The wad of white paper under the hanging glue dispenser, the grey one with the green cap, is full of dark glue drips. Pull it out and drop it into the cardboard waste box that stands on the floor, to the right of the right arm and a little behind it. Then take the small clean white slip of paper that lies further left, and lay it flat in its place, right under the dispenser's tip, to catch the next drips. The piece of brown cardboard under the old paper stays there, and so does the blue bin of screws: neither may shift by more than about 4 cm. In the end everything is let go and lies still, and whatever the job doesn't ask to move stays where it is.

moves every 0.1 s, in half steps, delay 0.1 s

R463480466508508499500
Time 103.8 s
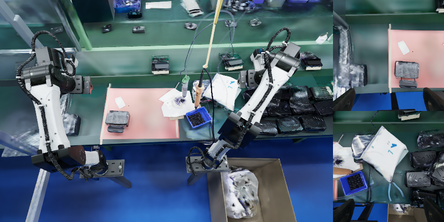C562 R591661370494591541600502510094 L410658362505588548600496497094

R427462434515514495500
R396448400524522496500
R382434384534524493500
R380462394532520499500
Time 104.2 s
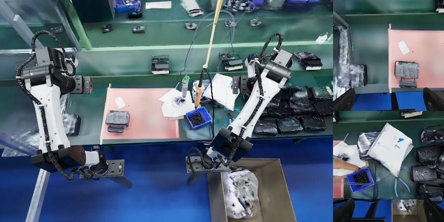C562 R579658359498589546600500505094 L410658362505588548600496497094

R381496411524512505500
R389520447511498510500
R403526474502492510500
R416522494499486507500
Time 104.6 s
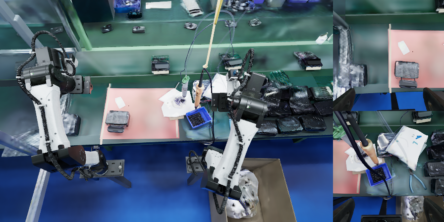C562 R557657344495583556600499510094 L410658362505588548600496497094

R422524502495484504500
R424518501498484501500
R419516499499482498500
R407528513498484496491
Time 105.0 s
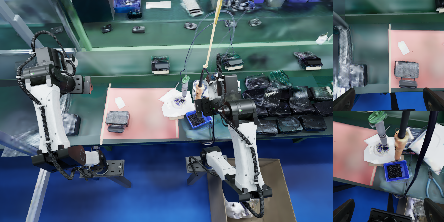C562 R540663342482586548595503531094 L410658362505588548600496497094

R397542529496488495491
R393564555493498494484
R394574572494506496488
R403584583495512498481
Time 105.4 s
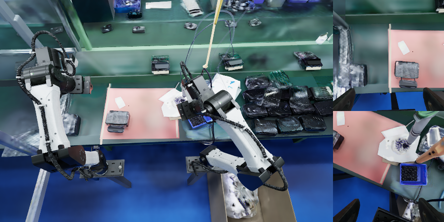C562 R522673344480591537589501546077 L410658362505588548600496497094

R409590585496514500487
R417598579496514502482
R421608573496514502488
R434618567496516500487
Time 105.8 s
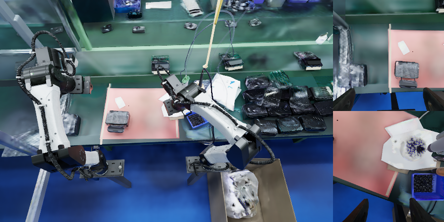C562 R509692355487595527591500542053 L410658362505588548600496497094

R444622565496518500493
R462622563496520502495
R478620563495524502500
R488602551497522503500
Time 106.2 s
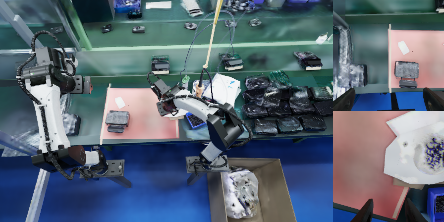C562 R502714363493598520593499537043 L410658362505588548600496497094

R493584543498520505500
R492546526502512505500
R490518517502508505500
R494502511502506505500
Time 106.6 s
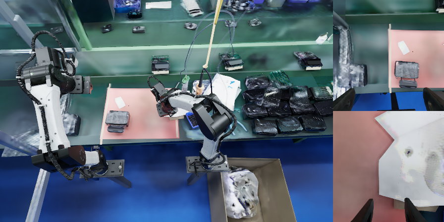C562 R501727368495598518595499530042 L410658362505588548600496497094

R498502505502506504500
R502502504
R503504501
R504504498
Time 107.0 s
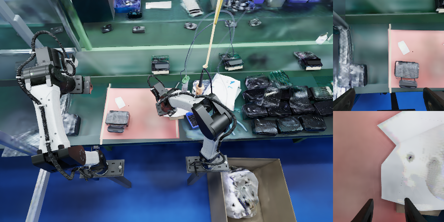C562 R500727369493598520596501529042 L410658362505588548600496497094

R504504498
R504504498
R502502499
hold
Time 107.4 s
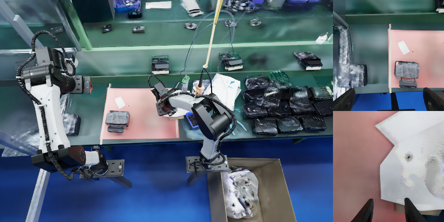C562 R500727369493598520596501527042 L410658362505588548600496497094

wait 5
R496502500
R490504502499502498500
R486504504
R484504507
R481498511503504503500
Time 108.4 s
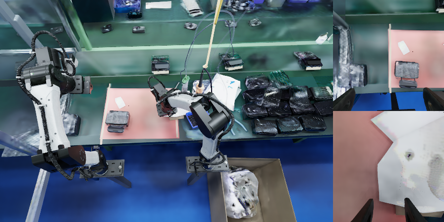C562 R501730368495598517597500526042 L410658362505588548600496497094

R478492514506502504500
R478492514506500504500
R479496516506500504500
R479498516506498504500
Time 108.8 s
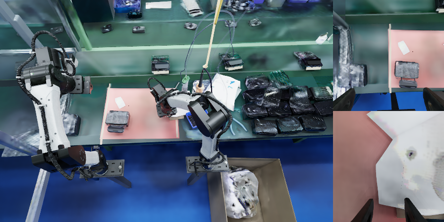C562 R501732368496599516597500524042 L410658362505588548600496497094

R480500513508498503500
R480502513509498505500
R482502513509498505500
R483508512508498503500
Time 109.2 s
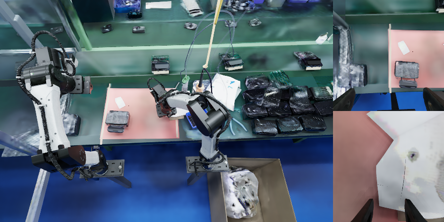C562 R500733368496599516597500524042 L410658362505588548600496497094

R500500500500500500500
hold
hold
hold
R497500499500500500460
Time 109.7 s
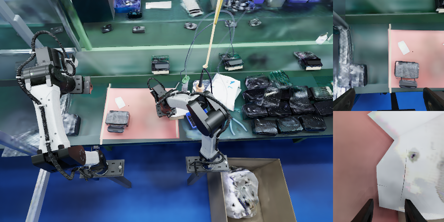C562 R500733369495598517597500524042 L410658362505588548600496497094

R497500499500500500460
R502502499500500500480
R505502496498500496492
R506502495498500496492
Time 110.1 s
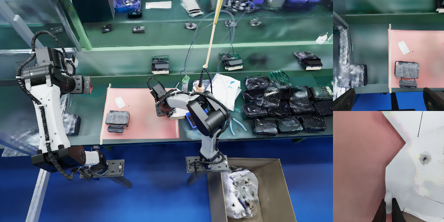C562 R499733369494598518597502524008 L410658362505588548600496497094

R505502496498500496492
R505502498
R505502498
R505500498
R504500498
R504500498
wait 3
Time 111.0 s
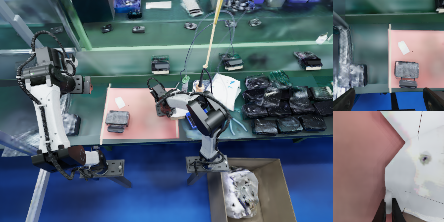C562 R500733369495598517597501524008 L410658362505588548600496497094

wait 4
R475484498
R454468494
R431448492506492504492
R421430494510484508492
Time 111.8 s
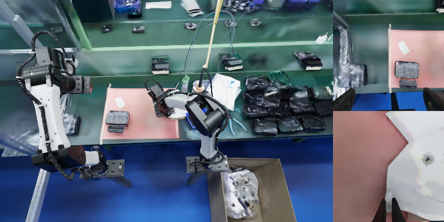C562 R497731367497599516597499525008 L410658362505588548600496497094

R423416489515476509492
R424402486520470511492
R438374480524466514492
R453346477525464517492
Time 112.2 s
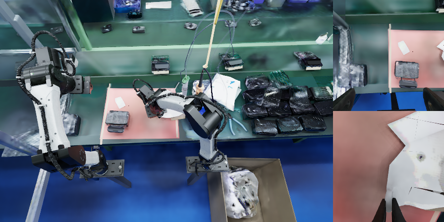C562 R486724364494598520593499536008 L410658362505588548600496497094

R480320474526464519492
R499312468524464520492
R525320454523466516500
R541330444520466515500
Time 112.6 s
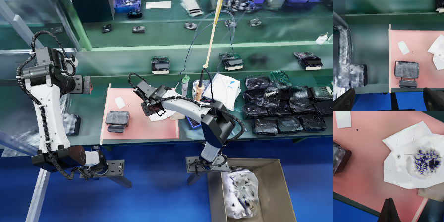C562 R484701360483594528587501549000 L410658362505588548600496497094

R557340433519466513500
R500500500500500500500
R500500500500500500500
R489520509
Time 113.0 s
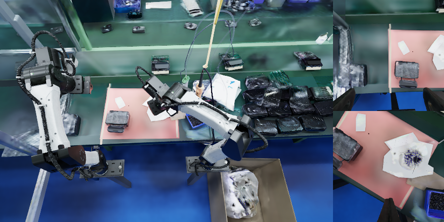C562 R490686354479592532583500556000 L410658362505588548600496497094

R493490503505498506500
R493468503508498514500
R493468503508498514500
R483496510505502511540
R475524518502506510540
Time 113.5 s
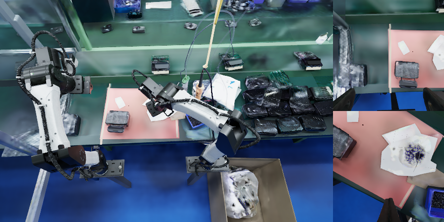C562 R490691354483594528583498555008 L410658362505588548600496497094

R467548524498508510525
R459570531494510507500
R450582536494510507500
R448578536495510509500
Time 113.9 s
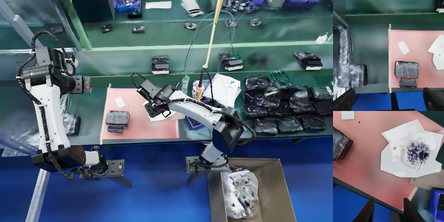C562 R488698356486596526585498552040 L410658362505588548600496497094

R450574536494510511500
R454564534495510513500
R458558530495508513500
R464544523497506512500
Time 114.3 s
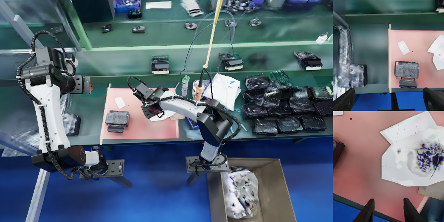C562 R484710359489597523588498548040 L410658362505588548600496497094

R468538517499504512500
R472534515499504512500
R475536513498502510500
R478532510498502510500
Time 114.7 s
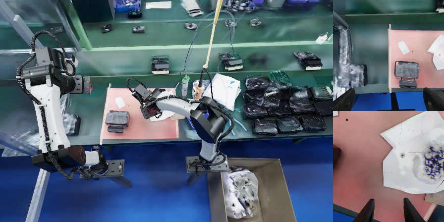C562 R481716361489597522589499546040 L410658362505588548600496497094

R480528509500500509500
R482526508500500509500
R482526508500500509500
R482528508500500509500
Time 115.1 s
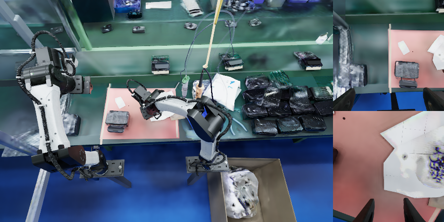C562 R481719361489597522589500546040 L410658362505588548600496497094

R482528508500500509500
R482522508500500509500
R484516507500500509500
R485512507500500509500
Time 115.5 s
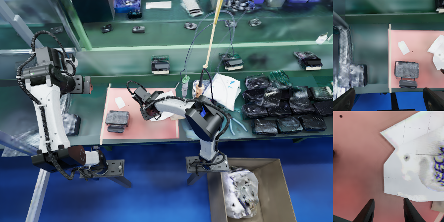C562 R480721362489597522589500546040 L410658362505588548600496497094

R485512507500500509500
R487510506497500508500
R487510506497500508500
R489510505499500507500
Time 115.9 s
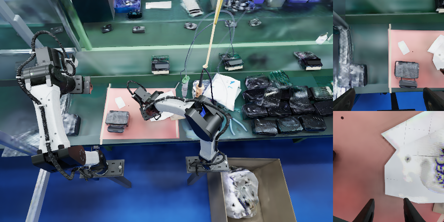C562 R480722362487597522589501546040 L410658362505588548600496497094

R492506501
R494502501
R496500500
hold
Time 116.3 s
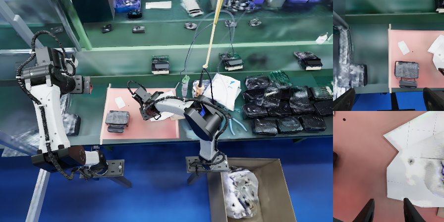C562 R479722362485596522589504546040 L410658362505588548600496497094

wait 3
R502506499498500496500
R504512498495502494500
R504514498495502494500
R503512501494502492500
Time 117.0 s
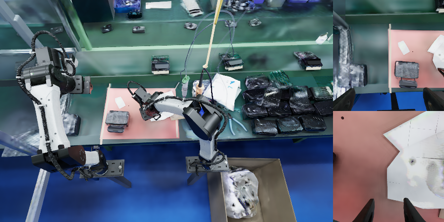C562 R479724362486597521589503545040 L410658362505588548600496497094

R501506502495500494500
R501500502495500494500
R501498502
R500498504
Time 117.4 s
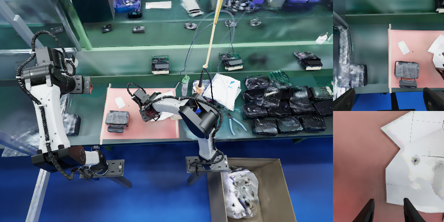C562 R479728362489598519589502545040 L410658362505588548600496497094

R499500503
R501504502
R501506502
R501506502
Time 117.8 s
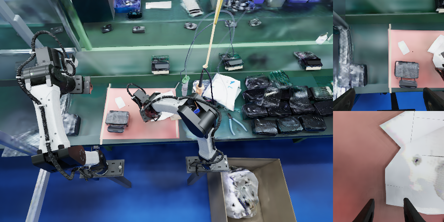C562 R479729362490598518589501545040 L410658362505588548600496497094

R499510503
R499514503
R501514502
R503518501
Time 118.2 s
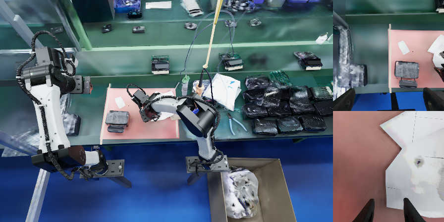C562 R479731362490598518589501545040 L410658362505588548600496497094

R503518501
R503514501
R503516501
R503516501
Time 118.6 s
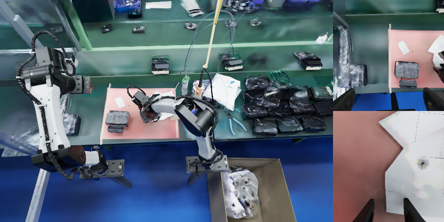C562 R479733362490598518589501545040 L410658362505588548600496497094

R504516500
R504518500
R500500500
hold
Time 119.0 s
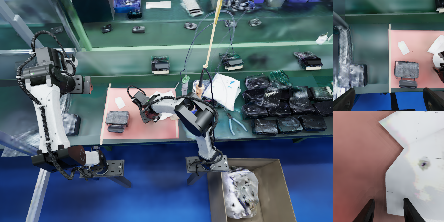C562 R479734362490598518589501545040 L410658362505588548600496497094

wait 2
R500500500500500500460
R500500500500500500460
R498502495498498501483
R504504494498500496492
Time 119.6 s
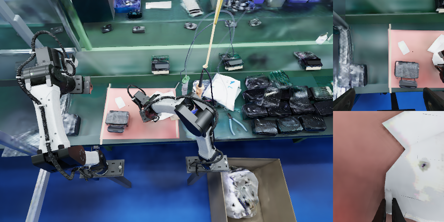C562 R478733363489597519589502545008 L410658362505588548600496497094

R505504496498500496492
R505504496498500496492
R505502498
R505500498
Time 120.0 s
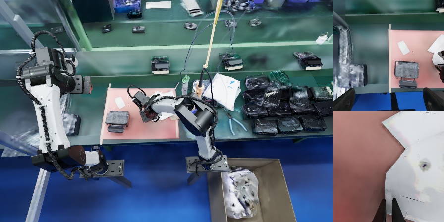C562 R478734363489598519589501545008 L410658362505588548600496497094

R504500498
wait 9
R501474502 L500500500500500500461
R499450503 L500500500500500500461
R499428503502498504492 L500500500500500500479
R494408505506496508492
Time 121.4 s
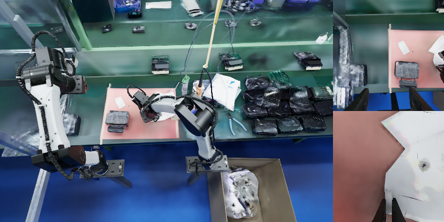C562 R479732362492598516589500545008 L410658362505588548600496497055

R493392503509492511492
R488378503513488514492
R490372502514486516492
R494372501514484516492
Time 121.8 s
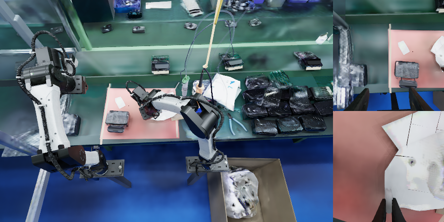C562 R480722362491598517589500546008 L410658362505588548600496497055

R499370494515480515492
R502366490515478515492
R506362484516478517492
R509358481516476517492
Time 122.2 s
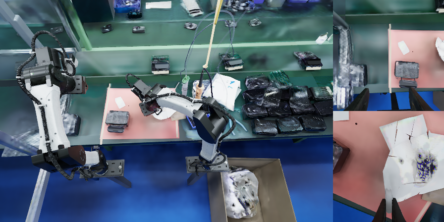C562 R481707361486597521586501551008 L410658362505588548600496497055

R516356473519474518492
R523354468519474518492
R535352460519474518492
R544350456520474520492
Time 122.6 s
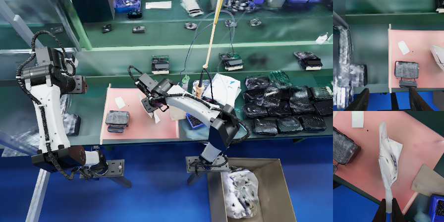C562 R485689358481595526582501558008 L410658362505588548600496497055

R561352455522478519492
R575356453522480519492
R593364454522486521492
R607372454522492521492
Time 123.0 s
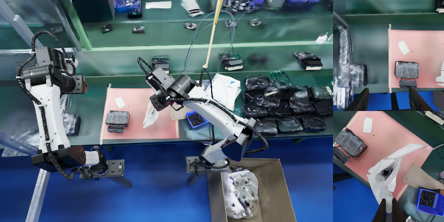C562 R495670352473591532577500564008 L410658362505588548600496497055

R619384449524500520492
R622392445525504522492
R629404436527512521492
R632414428529516520492
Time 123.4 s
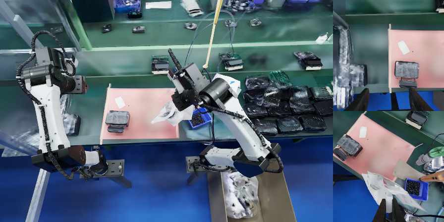C562 R515654346469585543581500558008 L410658362505588548600496497055

R633430429529532516492
R632442437529544511492
R615458453523554507492
R602468469521560504492
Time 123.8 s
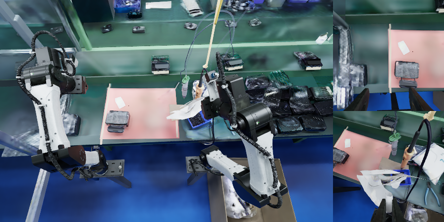C562 R540646335479577560594500533008 L410658362505588548600496497055

R580476484516558502492
R577476490517558499492
R578474487518560496492
R582472483518564496492
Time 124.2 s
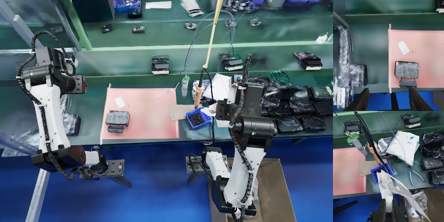C562 R556646332505577563600500492008 L410658362505588548600496497055

R586476477517568494492
R585480475515566493492
R582488477510560493492
R586498481506558493492
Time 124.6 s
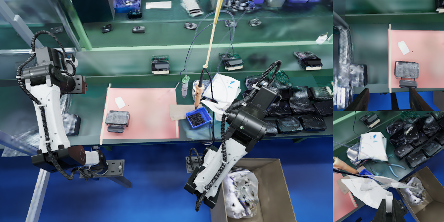C562 R571646325534577554584500447008 L410658362505588548600496497055

R602516478501560497492
R621528472497568499492
R636536452498574501492
R638540442499570498492
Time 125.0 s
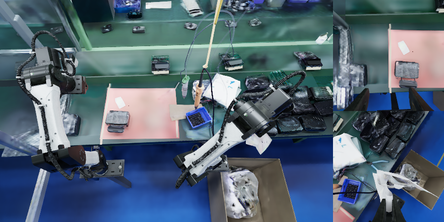C562 R584653319544584532559500419008 L410658362505588548600496497055

R641546428501566497492 L515542513498490501500
R642548425500556496492 L530584528497480499500
R645552422501546493492 L541614538498470501500
R647556423500538489492 L537608549505462502500
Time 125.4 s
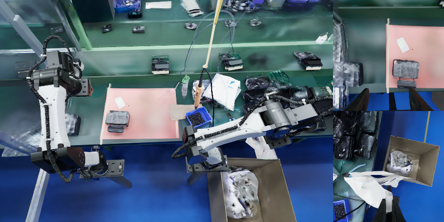C562 R603667304539592508518501402008 L416672363505592540600495500055

R646566424499528487492 L529596559513456505500
R644568425498522486492 L527592565517452503500
R639576424497516484492 L528596567517452503500
R637584423497514484492 L528606568512452503500
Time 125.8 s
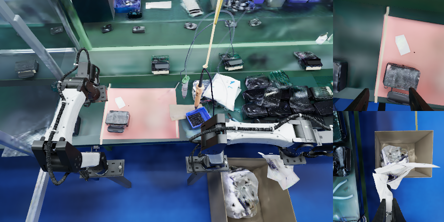C562 R618682293530595502500502400008 L422688368498592539599497514055

R624596420497512484492 L530614568511452504500
R615602415497510484492 L532616567511452504500
R599606414497510484492 L530610563512454503500
R588610412496510482492 L530606561512456501500
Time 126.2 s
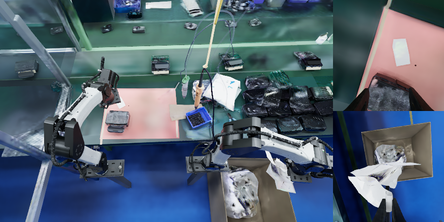C562 R631702280523597499488502401008 L429709375489592536595499531055

R577608417496508482492 L523586551512464501500
R569608419495508485492 L519570542512472501500
R574586430496504482492 L511552530511482504500
R576568440495500480492 L509546525509488505500
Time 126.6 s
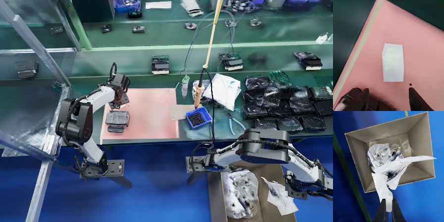C562 R637724268518598498479502402008 L434723382484592536590498544055

R566530462495496478492 L502532514504492505500
R559496476494494476492 L498520505502494505500
R556472484493492475533 L495510498501494506500
R550468484494494476533 L494510496501494506500
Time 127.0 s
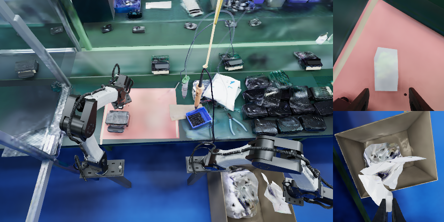C562 R640734264516599498477502403013 L436727385484591539588496547055

R546468486494494476523 L493510494499496507500
R543470487495494478500 L492510493499496507500
R539472489495494480500 L492510493498498505500
R530476493497496484500 L495510494
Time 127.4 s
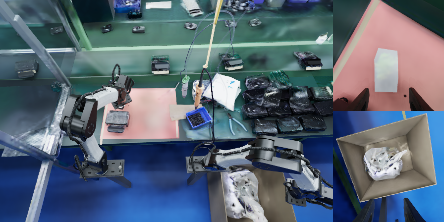C562 R643733263521598496478501402040 L436727385482590539588497548055

R520480495498498490500 L497506497
R510486498
R504488498
R500492500
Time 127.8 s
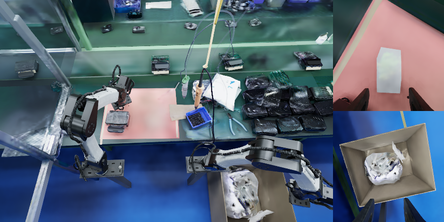C562 R646732262526597496480501402040 L435728385481590538588498548055

R498492501
R498494501
hold
R496502502
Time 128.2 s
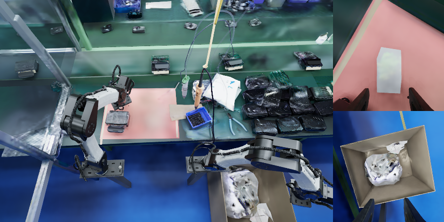C562 R646730262527596495480501402040 L435728385481590538588498548055

R496504502
R496504502
R496504502
R496504502
R496502502
R496504502
R496502502
R496502500
R496502502
R496502502
R496502500
R496502502
R496502500
R496502502
R496502502
R496502502
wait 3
L498500505
L496502511497498499500
L495502513
L496504515
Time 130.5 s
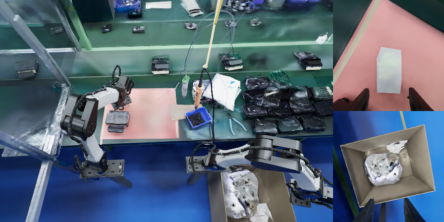C562 R646730262526596496480501402040 L435729385480591538588499548055

L496502520
L496502521
L497504523
L499502522
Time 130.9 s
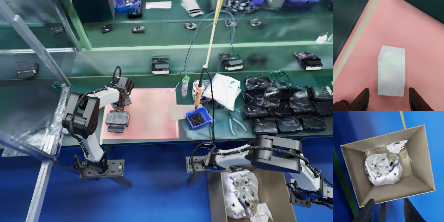C562 R646730262526596496480501402040 L435731384480591536587500549055

L501502522
L499506518
L498506516
L498508514
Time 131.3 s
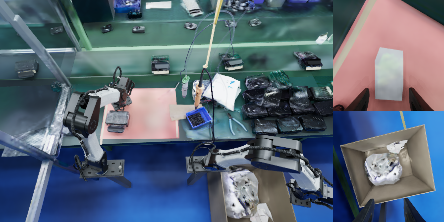C562 R646730262526596496480501402040 L435733386480591537587499549055

L496510511
L495512509
L494514507
L495516504
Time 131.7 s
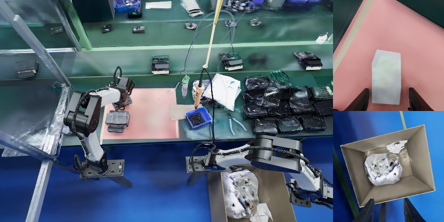C562 R646730262526596496480501402040 L435733387481591538587498549055

L495518502
L493520499
L492522497
L492526493493500499500
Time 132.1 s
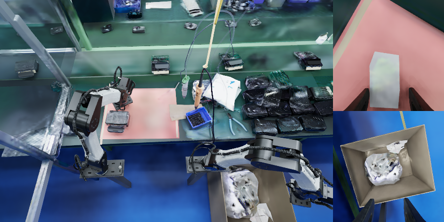C562 R646730262526596496480501402040 L436734388481590540588497548055

L491528491493500499500
L491530489491498500500
L500500500500500500500
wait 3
L497502499500500500482
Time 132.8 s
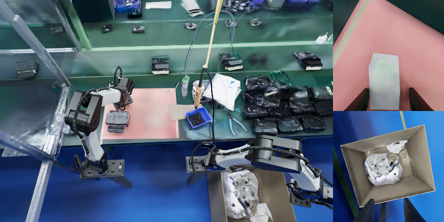C562 R646730262526596496480501402040 L436734389481590540588497548055

L497502499500500500482
L500502500500500500491
hold
hold
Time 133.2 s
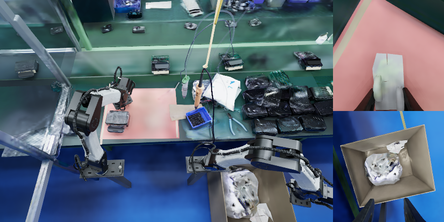C562 R646730262526596496480501402040 L436734389481589541588497548038

hold
L500486500
L500470500
L500440500
L501412502
L502414504
L502426510
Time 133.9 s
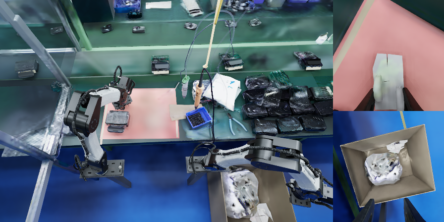C562 R646730262526596496480501402040 L435731388481590538588498548038

L501452506
L501466502
L501464508
L502464510
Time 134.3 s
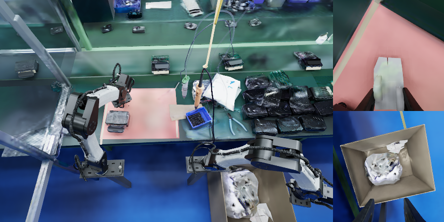C562 R646730262526596496480501402040 L435728387481590538588498548038

L503464512505500498500
L501472508
L501484506
L500498500
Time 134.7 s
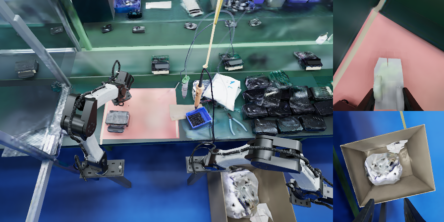C562 R646730262526596496480501402040 L436723389482589541588496548038

L499504498
hold
hold
hold
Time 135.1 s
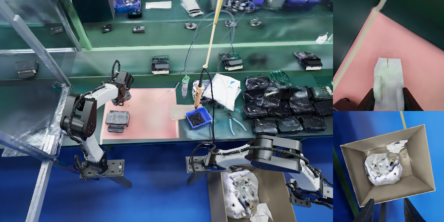C562 R646730262526596496480501402040 L436723388482590540588497548038

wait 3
L523502496505514502500
L547500492510530502500
L567500488515542504500
L580498484518550505500
L582496487521552504500
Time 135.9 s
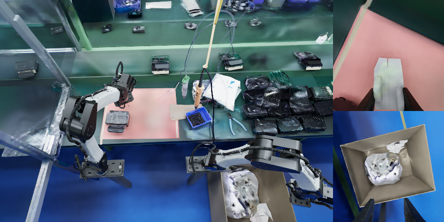C562 R646730262526596496480501402040 L441723386486588545593497536038

L579496491521552504500
L580496493522550501500
L583494494522552501500
L584494493523552498500
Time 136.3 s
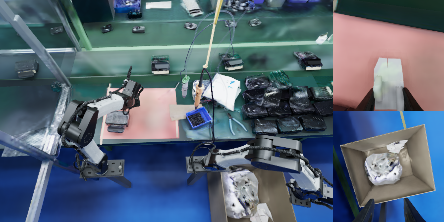C562 R646730262526596496480501402040 L453723383497585553599497511038

L584494493523552498500
L584492493524552496500
L586492492524554496500
L587490489525554493500
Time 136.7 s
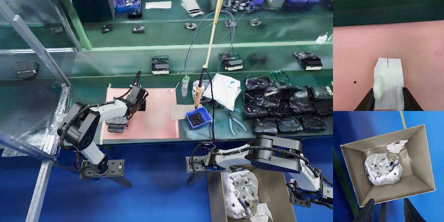C562 R646730262526596496480501402040 L464724381510580559599498486038

L592490490525554491500
L594490489526554489500
L594490489525554487500
L592496485524556485500
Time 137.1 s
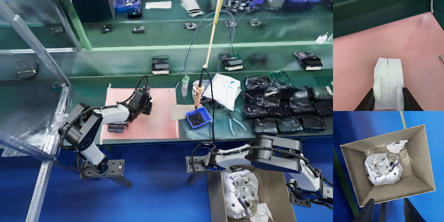C562 R646730262526596496480501402040 L475723379528574561592497461038

L591502483522556486500
L593510478520556487500
L594516475518558487500
L595516473520558487500
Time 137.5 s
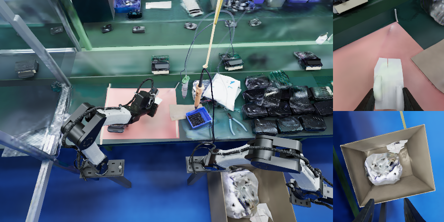C562 R646730262526596496480501402040 L486722377546567558580497440038

L593512473520558487500
L592512481519554485500
L586508488517548484500
L578500498515540485500
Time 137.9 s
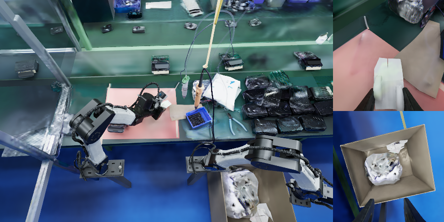C562 R646730262526596496480501402040 L496726375562562549563498422038

L573488507515534485500
L567484512515528485500
L557492510511524486500
L546500506508520490500
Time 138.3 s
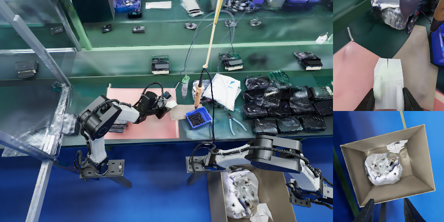C562 R646730262526596496480501402040 L504726376570557542552499415038

L541500504507516490500
L539498504507516490500
L537498505507514490500
L537502505507514490500
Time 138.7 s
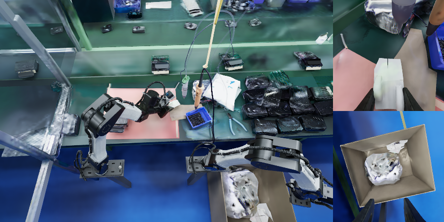C562 R646730262526596496480501402040 L507726377573556539548499412038

L531504501507512490500
L526502499506510493500
L522500499506510493500
L522498499506508493500
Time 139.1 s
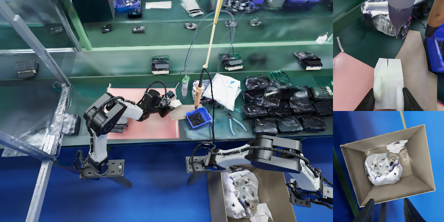C562 R646730262526596496480501402040 L509727378575555538546499411038

L522498499506508493500
L519500498504508494500
L516500497504506494500
L513498499502504495500
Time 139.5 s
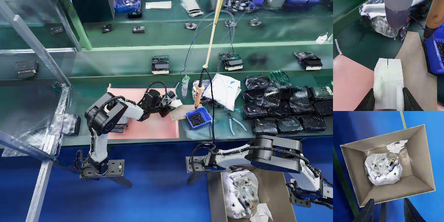C562 R646730262526596496480501402040 L510727378576553537544499410038

L508496499
L505498498
L502498499
hold
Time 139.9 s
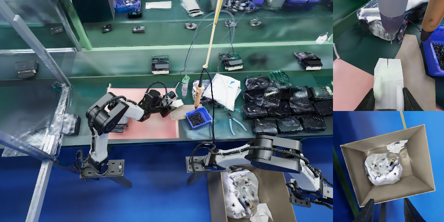C562 R646730262526596496480501402040 L511727378578551536542499409038

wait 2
L514508507503500497500
L525512513505500491500
L525512513505500491500
L525508513505498491500
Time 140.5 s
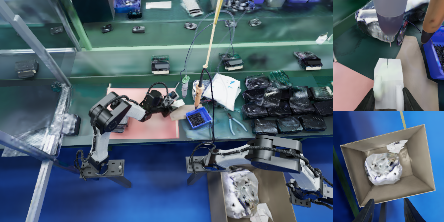C562 R646730262526596496480501402040 L514730379579549536541500409038

L524496515504498489500
L525494517506496489500
L520498515504496489500
L511500510501496493500
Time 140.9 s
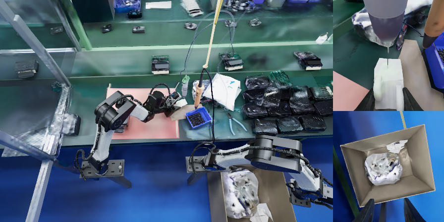C562 R646730262526596496480501402040 L518730380581546537541501409038

L509504509502496495500
L507506510500496496500
L509512509
L506512508
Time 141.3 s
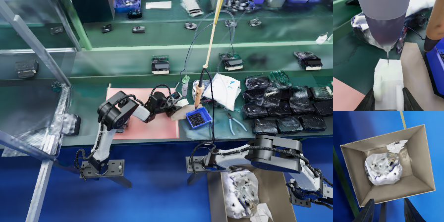C562 R646730262526596496480501402040 L519731381582543537541501409038

L502510505
L499508503
L496508502
L496506502
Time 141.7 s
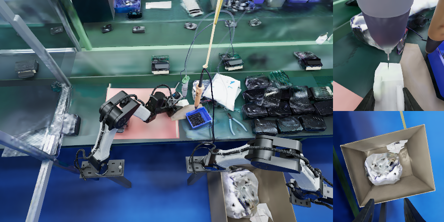C562 R646730262526596496480501402040 L520731382583542537541501409038

L496506502
L496506502
L496506502
L497506499
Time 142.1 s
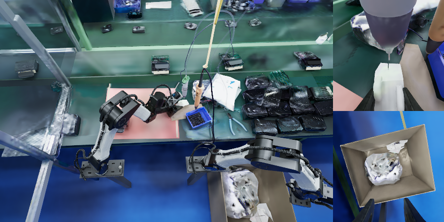C562 R646730262526596496480501402040 L520731382583542537541500409038

L497506499
L497506499
L497506499
L497504499
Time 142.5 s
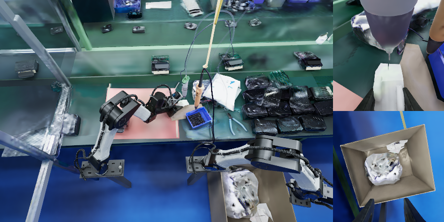C562 R646730262526596496480501402040 L520731382582542538542500409038

L497504499
L497504499
L497504499
L497504499
L497504499
L497504499
L497504499
L497504499
L497504499
L497504499
L497504499
L497504499
L497504499
L497504499500500500516
L497504499500500500516
L497502499500500500509
hold
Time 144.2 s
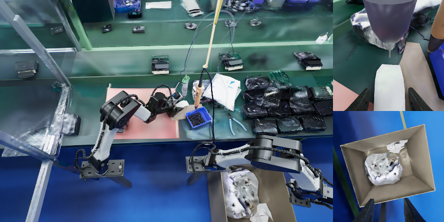C562 R646730262526596496480501402040 L520732382582543538542500409054

L500496500
L500494500
L488478492
L474462485
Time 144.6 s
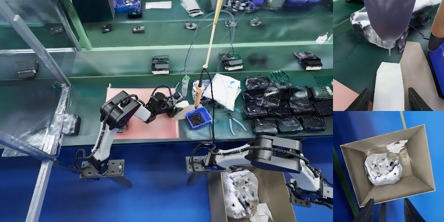C562 R646730262526596496480501402040 L520733382582543538542499409054

L448436473
L430412466
L414394464506502495500
L413388462508504494500
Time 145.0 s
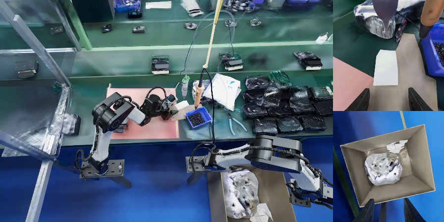C562 R646730262526596496480501402040 L511729376580546538544498410054

L446416472508506494500
L477450482505508496500
L500478489501508497500
L500488491500508500500
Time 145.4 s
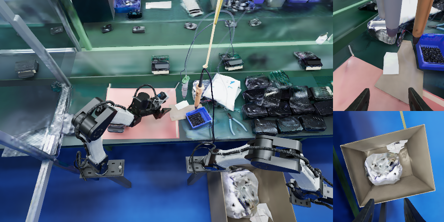C562 R646730262526596496480501402040 L502718373581543541545500411054

L501486493501506497500
L501482493503506497500
L501482497503504497500
L500480500
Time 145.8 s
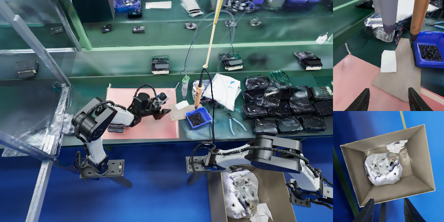C562 R646730262526596496480501402040 L502719372581544538543499410054

L501482502
L501488502
L501494502
hold
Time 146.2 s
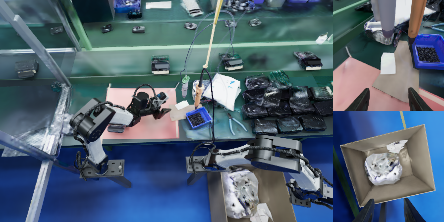C562 R646730262526596496480501402040 L502717372582542538542499409054

hold
hold
hold
hold
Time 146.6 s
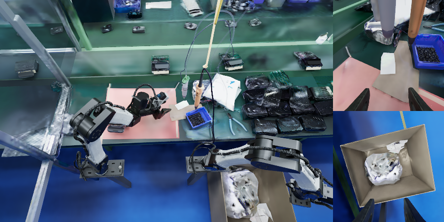C562 R646730262526596496480501402040 L502717372582542538542499409054

hold
hold
hold
hold
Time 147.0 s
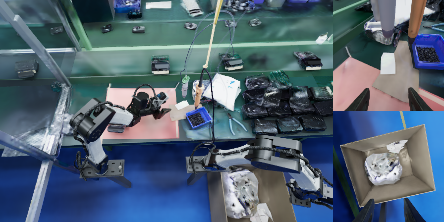C562 R646730262526596496480501402040 L502717372582542538542499409054

hold
hold
hold
hold
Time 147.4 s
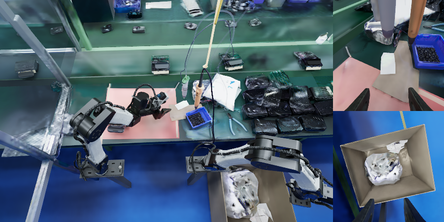C562 R646730262526596496480501402040 L502717372582542538542499409054

done
